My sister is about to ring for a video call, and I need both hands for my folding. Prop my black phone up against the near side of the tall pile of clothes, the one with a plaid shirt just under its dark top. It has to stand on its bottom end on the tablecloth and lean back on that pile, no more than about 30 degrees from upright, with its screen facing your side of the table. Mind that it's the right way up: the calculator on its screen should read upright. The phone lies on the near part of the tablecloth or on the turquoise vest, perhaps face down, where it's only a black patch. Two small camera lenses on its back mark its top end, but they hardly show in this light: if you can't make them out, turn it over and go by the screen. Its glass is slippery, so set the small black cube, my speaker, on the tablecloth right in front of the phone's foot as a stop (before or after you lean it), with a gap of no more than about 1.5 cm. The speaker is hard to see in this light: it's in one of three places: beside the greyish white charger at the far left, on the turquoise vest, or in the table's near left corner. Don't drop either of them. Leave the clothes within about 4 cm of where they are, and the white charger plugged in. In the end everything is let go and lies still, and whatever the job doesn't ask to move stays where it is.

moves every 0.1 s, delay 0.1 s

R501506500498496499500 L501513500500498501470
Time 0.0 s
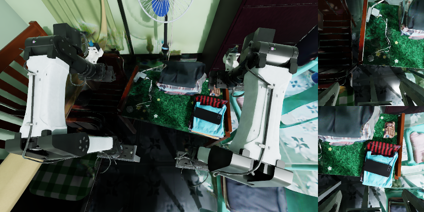C561 R563602328506589545599499488095 L433601343508589544599497488095

R502513500497492498500 L502527501501496501470
R503520500495488498500 L503538501502494502483
R504523501495485497500 L503536503505493502500
R503522504496483498500 L502532507508491503500
R501516505498485498500 L500519510509492502500
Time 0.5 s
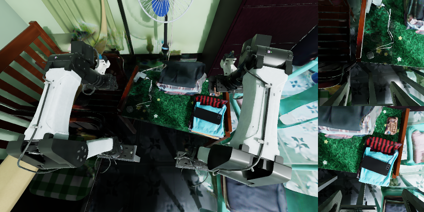C561 R564609327504592539600496499095 L435618341505591541600498492065

R500516506498484499500 L499520511509492502500
R500517505498483499500 L499523512509491502500
R500521504498482500500 L501533509508491502500
R500518504498485500500 L501524508508492502500
R499518504499484500500 L500522510509492502500
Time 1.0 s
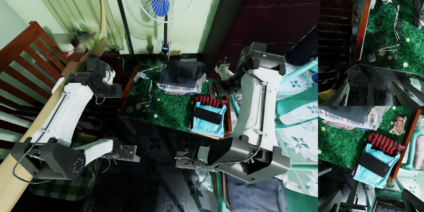C561 R566616327500594534599495516095 L436634341499590543600501499065

R500519505499483500500 L500522512511491502500
R500523504498482501500 L500530510510491502500
R500519504498485501500 L500523510509492501500
R499519504499484501500 L499522512510491501500
R499519504500483502500 L500522514512491501500
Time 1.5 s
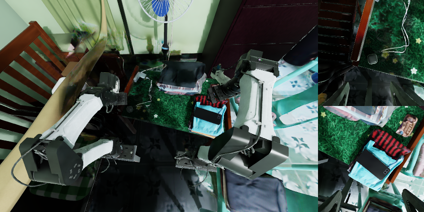C561 R567623328495595530594494532095 L437647341494588548600503506065

R499522503499481502500 L501531511511491501500
R499519503499484503500 L500523511510492500500
R498520503499483503500 L500523513510491500500
R498521502500482503500 L501525515511491500500
R498524501500481503500 L502533513511491500500
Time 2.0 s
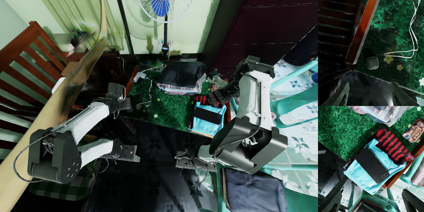C561 R568631328490596526587496549095 L438662342490585552599504514065

R497519501500485504500 L501523511510492500500
R498523502500481504500 L500519514512491499500
R499529503501477505500 L501517517514491499500
R499538502500473506500 L501513514511493499500
R499539501501472507500 L500504512508495500500
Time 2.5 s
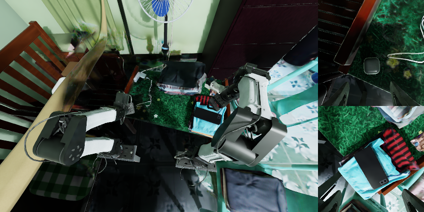C561 R570641328483596520574499567095 L438677341486583554598503521065

R497527502503477506500 L500490515509496500500
R497521502504480506500 L499490512507497500500
R495518501504482506500 L499493507504498500500
R495519500503484506500 L499495505503498501500
R494518498502486507500 L499496504
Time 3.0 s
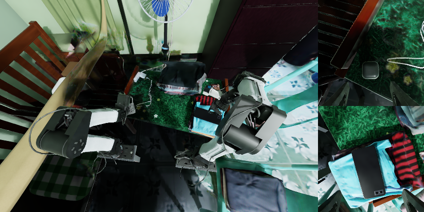C561 R572650329476595518558499581095 L438675344485579559597501523065

R493513499502489506500 L499497503
R493510499501490506500 L499498502
R492510498501491506500 L500499501
R493511497500492507500
R493511496500493507500
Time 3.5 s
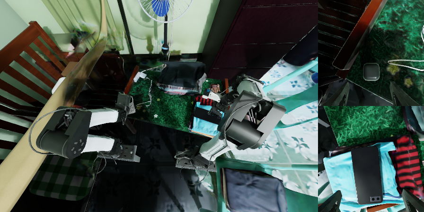C561 R573655330473595517548498588095 L438674344483578560597502524065

R493511496500493507500
R492507496500495506500
R491505496500496506500
R491503496499498506500
R491502495499498506500
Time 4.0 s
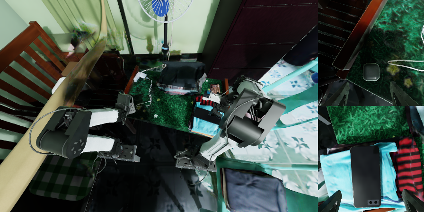C561 R573657330471594516542498591095 L438674344483578560597502524065

R491502495499499506500
R491502495498499506500
R491502495498500505500
R493502495498500504500
R494500495498500503500
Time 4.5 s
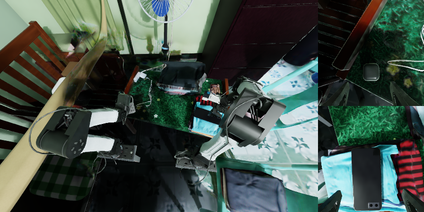C561 R572658330468593516542499591095 L438674344483578560597502524065

R497499497
R499499498
hold
hold
hold
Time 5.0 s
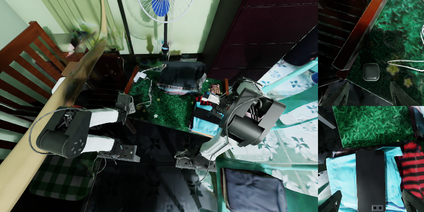C561 R571658328465593515542501591095 L438674344483578560597502524065

hold
R501500501
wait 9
R501508501501500499500 L500507503500501499500
R501516500502499498500 L499514507500502499500
R500528498502499498500 L499523509500503500500
R500533497502499498500 L499525510501504500500
R502530499503499498500 L498520510502504500500
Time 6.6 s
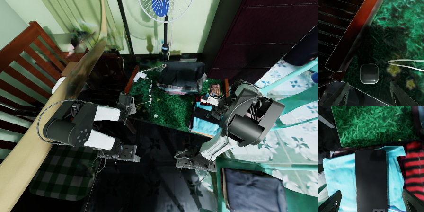C561 R570664327465593515542501591095 L439681346485580558597502522065

R504525502504499497500 L498515508503503499500
R504521504504499497500 L498512507503502499500
R504518503503499497500 L498512504
R503517502502499498500 L497512501
R502514501 L497510500
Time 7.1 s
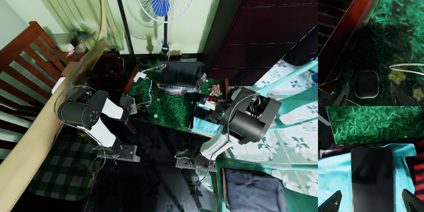C561 R570672328467593517541498591095 L439687349487579560598501521065

R501513500 L497509499
R501512499 L496510498
R501512499 L496511498
R501511499 L496510497
R500509498 L496507497
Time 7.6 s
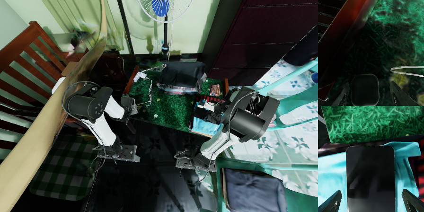C561 R571675328467593518541497591095 L439689350487578561598501520065

R500506498 L496503497
R500505498 L496503496
R500504498 L496503495
R499504497 L496504495
R499504497 L496504494
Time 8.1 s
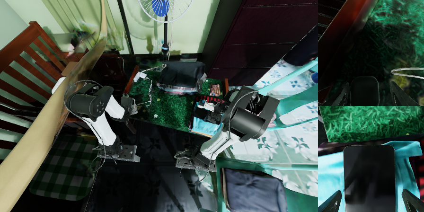C561 R571676328468593518541496591095 L439690351487578562598500520065

R499503497 L498504495
R500502498 L499502497
hold
hold
hold
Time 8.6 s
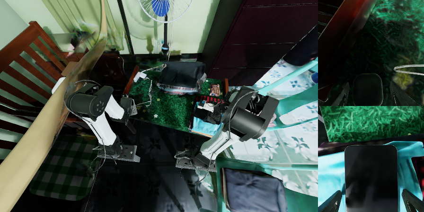C561 R571677328467593518540496591095 L438691350487578561598501520065

R501501499500500500468 L500500499500500500464
R501500499500500500468 L500500499500500500464
R501500499500500500483 L500500500500500500480
R501500500500500500487 L500500500500500500490
R501500500500501500487 L500500500500500500490
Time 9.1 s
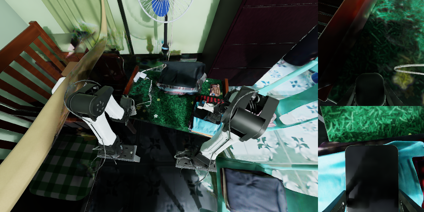C561 R571677328467593518540496592077 L438691349487578561598501520040

R500500500500501500487 L500500500500500500490
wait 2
R500489500 L500489500
R500479500 L500478500
R500463500 L509467501500501500490
R500447501 L518460504501502500490
R500445505501504501490 L531471504499503501490
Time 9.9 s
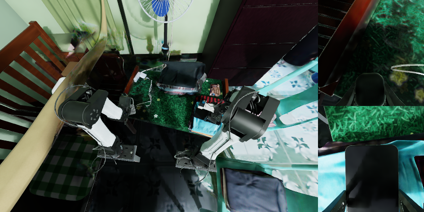C561 R571674327467593516541499591077 L439684350488578562598500519040

R498451506501507502490 L539483502498503501490
R494463503498509505490 L539493499497502501490
R491473502497512507490 L537496500498500501490
R491476505498514507490 L538496503499499501490
R491479509499516508490 L540496506500499501490
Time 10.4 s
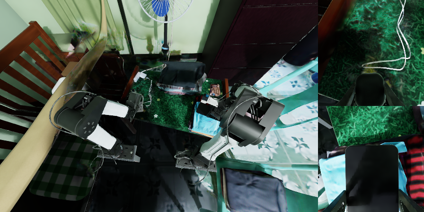C561 R571664328467593516548502588077 L455679351494579561600501509040

R491479510500513507490 L529494506
R492479513501514507490 L529494506502498501490
R491479513501514508490 L531494505502499501490
R491480514500516509490 L540494506502501501490
R491481513501513508490 L532494506
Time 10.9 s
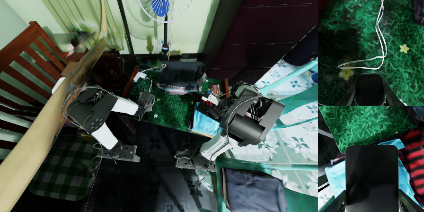C561 R570662328465592517563510577077 L472679352497580561600502502040

R491481514501513509490 L532493507502499500490
R490482513500514509490 L533494506502499501490
R489482514499515510490 L541494506502501501490
R490483513500512509490 L533494504
R489484514500512510490 L531494504502500501490
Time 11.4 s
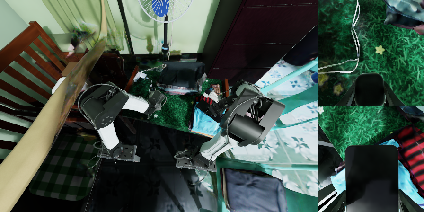C561 R570660330463591519573516567077 L486678354501579561600501498040

R488484514499513510490 L533495505502500501490
R488484515498514511490 L541495506502501501490
R489484514499512510490 L534494504
R488484514499513510490 L532496504501500501490
R488484514499514511490 L533498504501500502490
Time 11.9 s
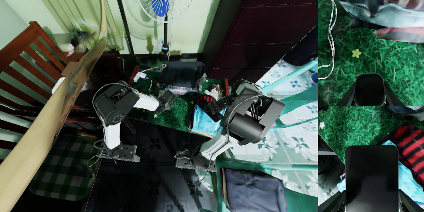C561 R569660332459589520581525553077 L502678355505579561600500492040

R487483515498515512490 L539501506501501502490
R487482516497517513490 L539509506
R486482517496518514490 L534517506502500502490
R487482516497516513490 L523518506
R486482516496517514490 L517520506502498502490
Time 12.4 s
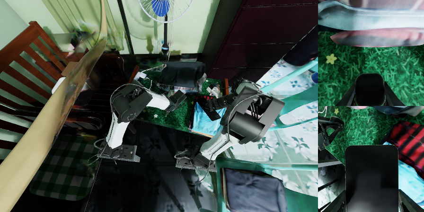C561 R567659334455587522587536534077 L516685357506580560599502488040

R485481517495519515490 L517517508503498500490
R484480518494521516490 L515508508504497499490
R484480519493522517490 L512500506504498498490
R484480519492523518490 L508493504504498498490
R485480519492523518490 L506493503504498499490
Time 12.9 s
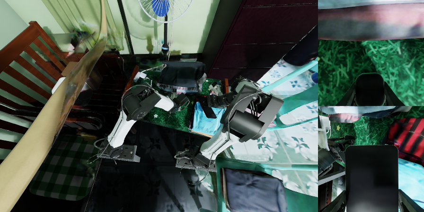C561 R565657337450583524586550507077 L519691358505580559599503488040

R485479518491523518490 L506493503504498499490
R484479518491522519490 L505493503503498499490
R484478519491522519490 L505494503503498499490
R484479519490522519490 L503496502
R484478518490522519490
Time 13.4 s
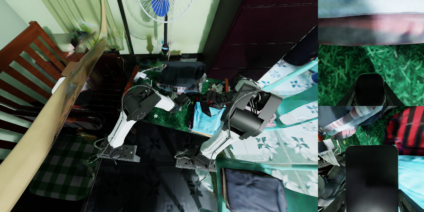C561 R562656340444579527575561476077 L520689359505578562599502489040

R484478519490521519490
R484478518489521519490
R484478519489521520490
R484478518489520520490
R484477518489520520490
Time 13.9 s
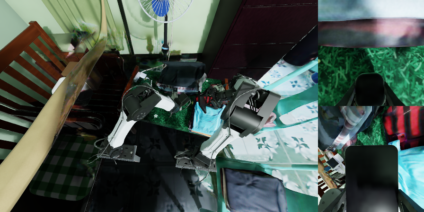C561 R560654343440574529557565450077 L520689359505578562599502490040

R485477518488520520490
R485476519488519520490
R485476519488519520490
R484477518487519521490
R484477517487518521490
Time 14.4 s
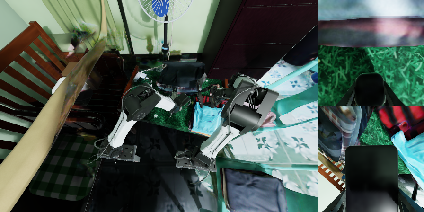C561 R558652347435569531531561427077 L520689359505578562599502490040

R484477518487518521490
R485476518487518521490
R485476518487517520490
R487477516492512516490
R487477516492512516490
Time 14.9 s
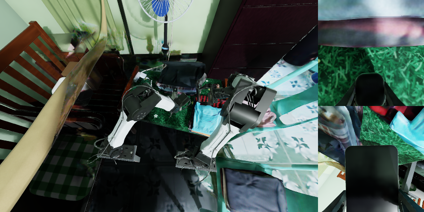C561 R555651350430563532501547412077 L520689359505578562599502490040

R487477516491512517490
R488478515493510515490
R489478515495509514490
R489478513495508514490
R489479512498506512490
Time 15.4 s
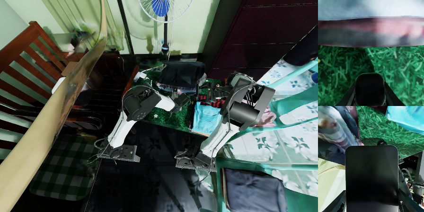C561 R554649352427560533485534407077 L520689359505578562599502490040

R490480512501503509490
R491480510503502507490
R491481510504501506490
R492481510504500506490
R492481510505500506490
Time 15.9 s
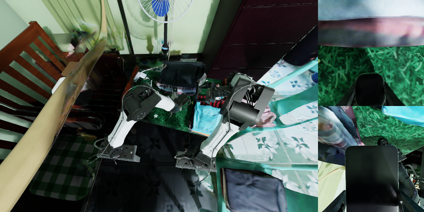C561 R553649353426559534481530406077 L520689359505578562599502490040

R493483509505500505490
R494488505503500504490
R497493501501500503490
R499495500
R500497500
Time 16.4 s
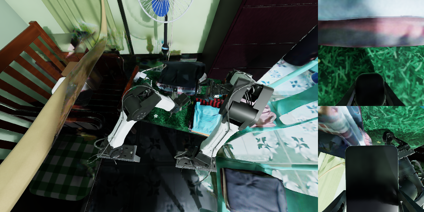C561 R551645355423553536480532408077 L520689359505578562599502490040

hold
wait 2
L500502500
L500503499
L500505499
L500506498500501500490
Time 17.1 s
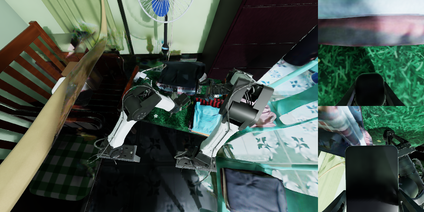C561 R551644355423553536479532408077 L520690359504578562599503490040

L500506498
L501506499
L500505498
L500504498
L500503498500502500536
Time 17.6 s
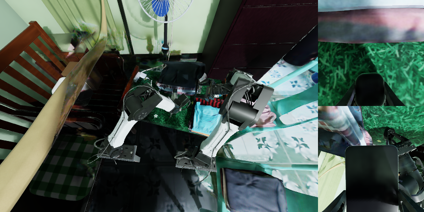C561 R551644355423553536479532408077 L520691359504578562599502490040

L500503498500502500536
L499503498500502500523
L499504497
L499503497
hold
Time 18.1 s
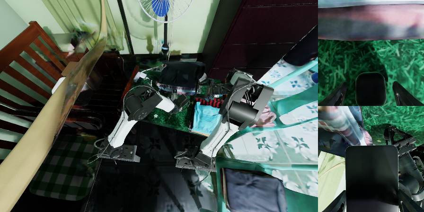C561 R551644355423553536479532408077 L520692359505578562599502489074

hold
hold
L499488494
L499477488
L495463484499502499500
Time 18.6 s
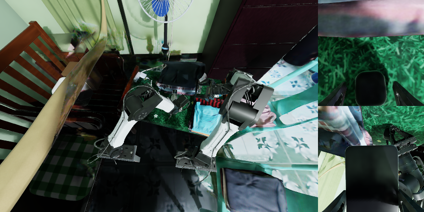C561 R551644355423553536479532408077 L519692357505579562599503488074

L494448484499504496500
L495449490499504495500
L490454492497509494521
L482463491495515494521
L474468488494520494511
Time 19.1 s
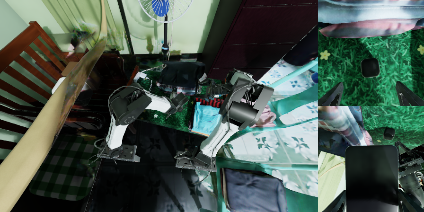C561 R551644355423553536479532408077 L516679350514581557597499477094

L476463495497523491500
L483460498502525488500
L488460496505528486500
R489501501500497499490 L489462495508529486500
R477502503500493500490 L491461496511529486500
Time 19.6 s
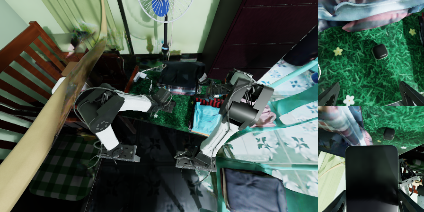C561 R551645355423553535480532408077 L503670346535581547588489453094

R463503504501489500490 L494462498514526487500
R455504504501487500490 L496463498515524488500
R457505504501488500490 L498466499515521489500
R459506502500488500490 L497468500515519490500
R459507501500489501490 L497468500516518490500
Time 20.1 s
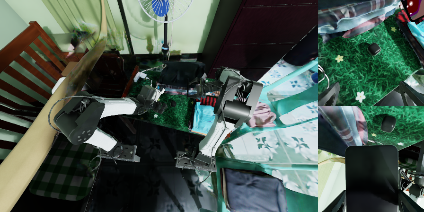C561 R535645356419554522496534406077 L497662344555571544572487432094

R458509501499488501490 L496468500516517490500
R456510499499488501490 L495467500517516491500
R456511498498488501490 L495467499518516491500
R457511496498489501490 L495468499519516491500
R457511494498489501490 L494468498520516492500
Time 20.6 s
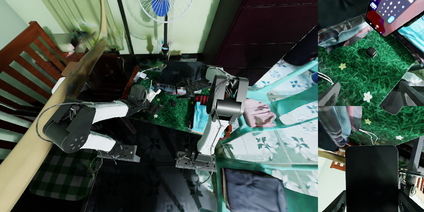C561 R517646354416554507514535407077 L493657343567561543559493419094

R458511493498489501490 L493468498521515492500
R460510493498490501490 L494468498520515492500
R465510494498491500490 L494468498522515493500
R471509495498493500490 L494468497522515493500
R477508497498495500490 L494470496521514494500
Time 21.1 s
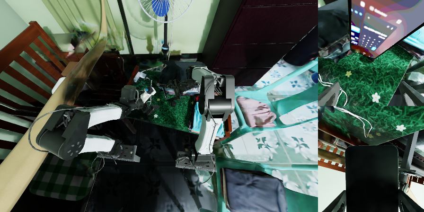C561 R502647350416554495528535410077 L489652342575550543547504412094

R487508499498497500490 L498474497516511495500
R493509501 L498475497516510495500
R497508502 L497476497516509495500
R498508501497501500490 L494477497516509495500
R498508501 L495476498516508496500
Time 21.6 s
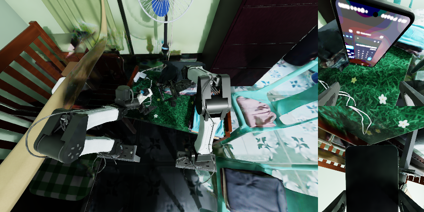C561 R498648349416554491532535412077 L486648341581541541538516409094

R498508501 L497478498513507496500
R498507501 L497479497513507496500
R499504500 L496480497513507496500
R499502500 L495481497513507497500
L497482497511506497500
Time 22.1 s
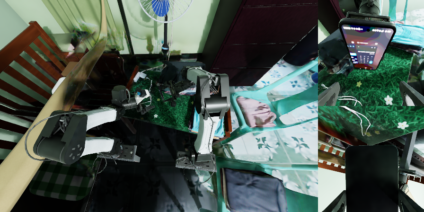C561 R498649350416554491531533411077 L484645341585534540533526409094

L499483497509505497500
L500486498506503497500
L500487499505502498500
L499488499504501498500
L499488499504501498500
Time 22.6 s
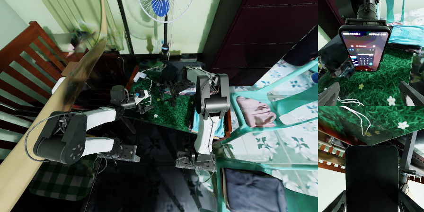C561 R498649350416554491531533411077 L484643340586532539530530409094

L499490500503501498500
L499495500
L500498500
hold
hold
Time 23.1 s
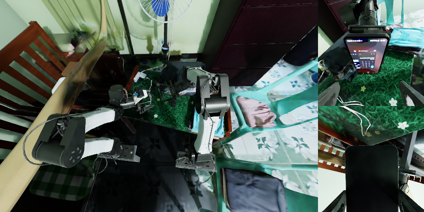C561 R498650350416554491531533411077 L484641340587529539530532410094

hold
L506498503499498503500
L513497505498497506500
L521495510497494511500
L524494513497492513500
L518498514496490513500
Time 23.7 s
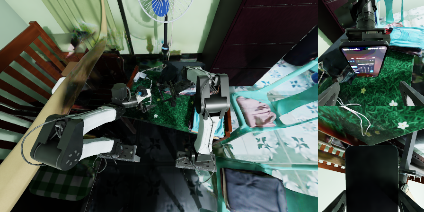C561 R498650350416554491531533411077 L490638341586534539527535410094

L511504513495490511500
L508506512494490509500
L508505510495492507500
L509505509495493506500
L507505509496494505500
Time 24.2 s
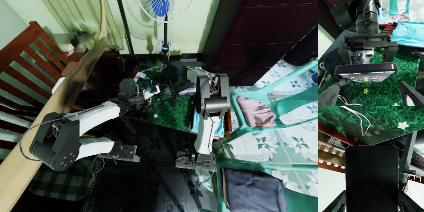C561 R498650350416554491531533411077 L495638343579542544529536411094

L507504508497495504500
L507502508497496503500
L509501507497496502500
L508500507498497502500
L505501505498497501500
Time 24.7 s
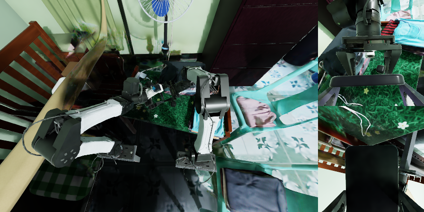C561 R498650350416554491531533411077 L498638345577545545530536412094

L502501505498497501500
L502501504498497501500
L502501504498498501500
L502501504498498501500
L502501503
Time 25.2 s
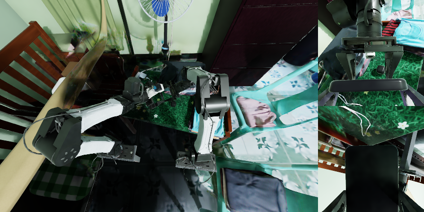C561 R498650350416554491531533411077 L498638345577546545531536412094

L501501501
hold
hold
hold
hold
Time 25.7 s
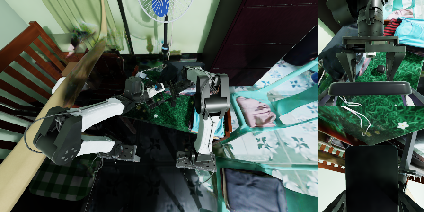C561 R498650350416554491531533411077 L498638346575547546532534412094

L501500500500500500469
L501500500500500500469
L501500500500500500483
L500499501501500500487
L500499501501500500487
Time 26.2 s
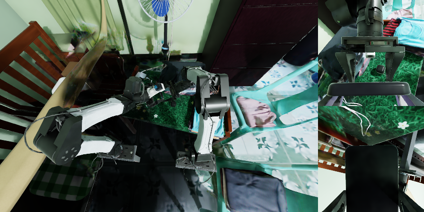C561 R498650350416554491531533411077 L499638346576547545532534411077

L500499501501500500487
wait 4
R500500499500500500519
R500500499500500500519
R500500499500500500514
R501502500 L501494500
R501502501 L502492500503501498490
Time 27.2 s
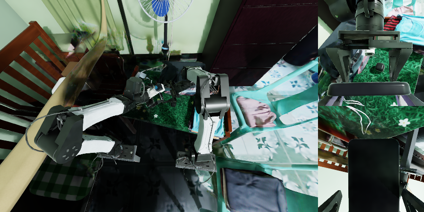C561 R497649349415552491530533410094 L498640346574550545532533411077

R501502501 L502492500503501498490
R501502501 L502492500503501498490
R501502501 L502492500503501498490
R509497502 L502493500502501498490
R517492503 L501494500
R530486506501501498500 L501496499
R540482510502503499500 L501497499
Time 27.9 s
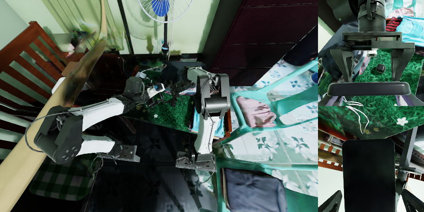C561 R500647349415552490530532410094 L498639346575548546532534412077

R535486508502503499500
R536491505500504499500 L502500501498498500490
R537493506499506498500 L503501503495496500490
R537492508500507498500 L504501505493494500490
R542492510500509498500 L505501509490490501490
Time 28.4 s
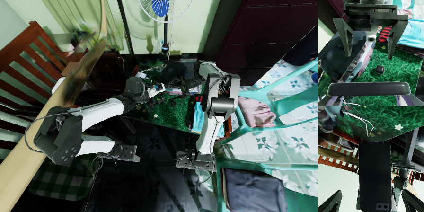C561 R513642353415552498522533408094 L499638345576547545532533411077

R544492509500510499500 L506504512487486502490
R543492508500511499500 L505509512485485503490
R544492507500511499500 L504515512482483504490
R544491505500511499500 L502517513481481504490
R544489505501511498500 L502516513482481504490
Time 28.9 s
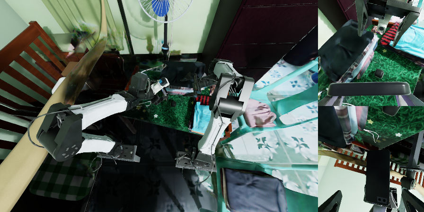C561 R530639356416552512506532406094 L504635348571551548542524412077

R545490503501511498500 L502515513482480504490
R545490501501511499500 L502516513482479504490
R541489500501510499500 L501516512484480505490
R538489498501510498500 L502517513483477505490
R534490498500509498500 L502517515482474506490
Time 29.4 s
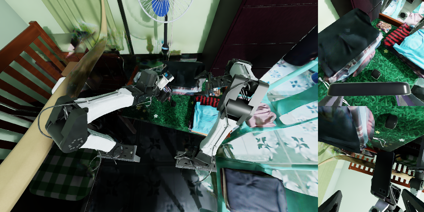C561 R548636357419552527490533406094 L509636352562560551557510418077

R523492498500505498500 L504516517482471506490
R513492499501503498500 L504517517483469506490
R506495499 L502519517484467506490
R503497499 L500520517485466507490
R502496499 L499520517487465508490
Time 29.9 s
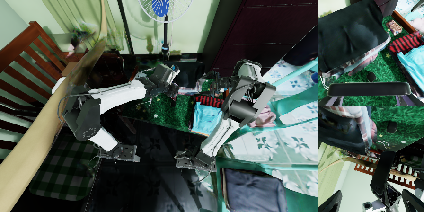C561 R555634357421552532484533407094 L518636358546570555579497438077

R502497499 L497519517490465508490
R502497499 L497519517493465508490
R502496499 L495520517495464509490
R501496500 L493524517497467509490
R501496500 L490528515499470509490
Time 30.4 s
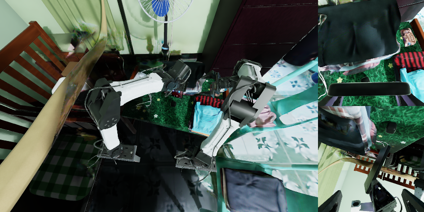C561 R555635357421553532484532407094 L526637365526574562595493468077

R501496501 L484536513500477509490
R501497501 L481541513501482509490
R500497501 L481544513501487509490
L483545513502490508490
L483545512501492508490
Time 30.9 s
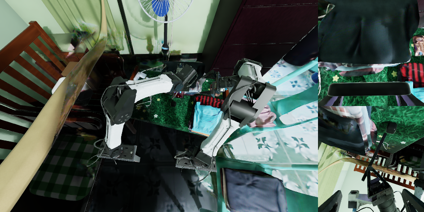C561 R555634357422553532484533407094 L527646368516575564598494482077

L483543510499493509490
L484537510498494509490
L483534510497494508490
L482532510495494508490
L482531509495494508490
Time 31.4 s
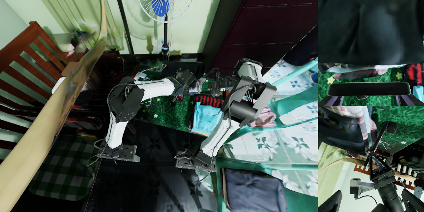C561 R555634357422553532484533407094 L527657369514576563598496483077

L484526508495495508490
L485524505495495508490
L485522505495495507490
L483524504495495508490
L481525503495495508490
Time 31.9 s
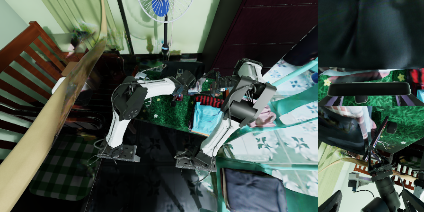C561 R555634357422553532484533407094 L528660371514578561598495483077

L481526503495495509490
L482526503494495509490
L482523503495495509490
L481521502496495509490
L481519502497495508490
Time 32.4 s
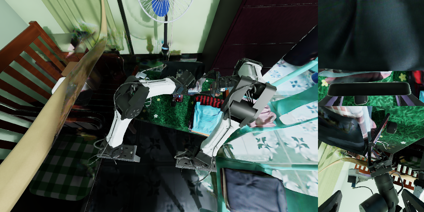C561 R555634357422553532484533407094 L528663372514580559598495483077

L480518503497495508490
L480518502497495508490
L480518503497495508490
L482516502498495508490
L486511502499496507490
L491505501500497505490
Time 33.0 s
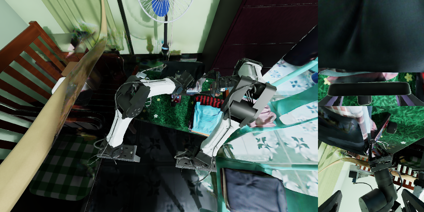C561 R555634357422553532484533407094 L525666372510582557599497486077

L492505501500498504490
L493504501500499504490
L494504500
L495504500
L497504500
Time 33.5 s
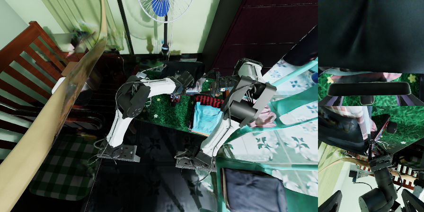C561 R555634357422553532484533407094 L524666372507582557599500487077

L497504500
L498503500
L498503500
L498503500
L498503500500500501519
L499503499500500500519
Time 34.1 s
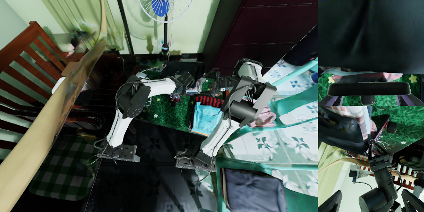C561 R555634357422553532484533407094 L523666373506582558599501488080

L499503499500500500514
L505500495499502498500
L507499494498503498500
L507499494498503498500
L507499494498503498500
L506499495498502498500
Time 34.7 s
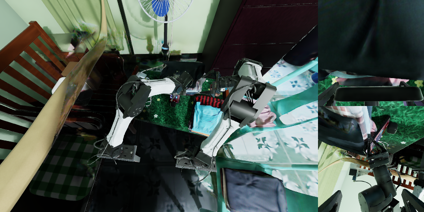C561 R555634357422553532484533407094 L521667374503581558599503490094

L503497490
L501495485
L499489474
L501477467
L501462462503499496500
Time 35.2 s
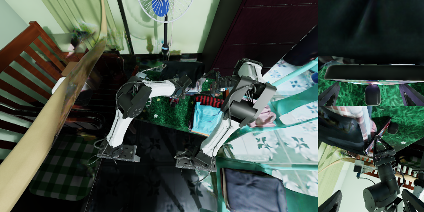C561 R555634357422553532484533407094 L520671366503584554599505487094

L500454462504498495500
L497456466504497496500
L494463471503496498500
L493476483502496499500
L493486492502495500500
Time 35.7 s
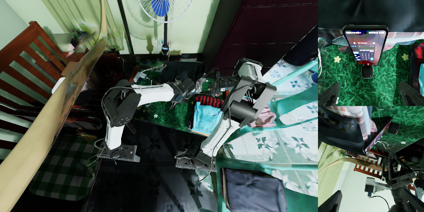C561 R555634357422553532484533407094 L522658354508582556599501484094

L493491498501496501500
L494491500502496500500
L495490500502497500500
L496490501502497499500
L497490500502497499500
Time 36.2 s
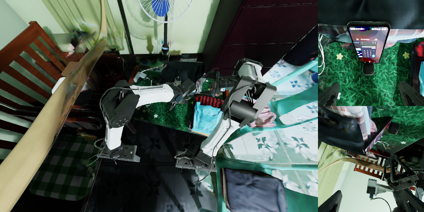C561 R555634357422553532484533407094 L520658353506583556599502487094

L499491500
L500493500
L501497500
hold
hold
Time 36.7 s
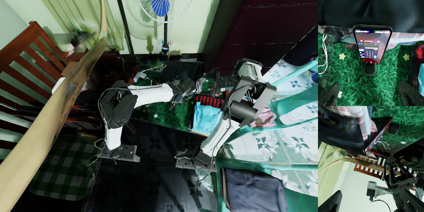C561 R555634357422553532484533407094 L520656353505582557599502489094

hold
hold
hold
hold
hold
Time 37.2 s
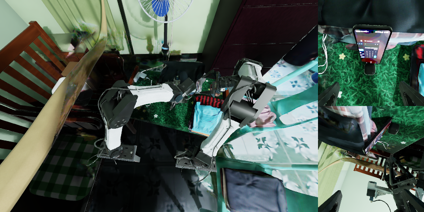C561 R555634357422553532484533407094 L520656353505582557599502489094

hold
hold
hold
hold
hold
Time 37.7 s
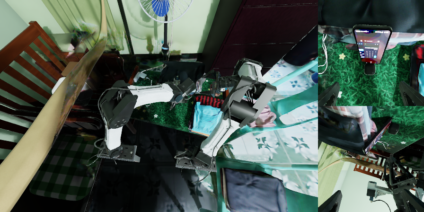C561 R555634357422553532484533407094 L520656353505582557599502489094

done
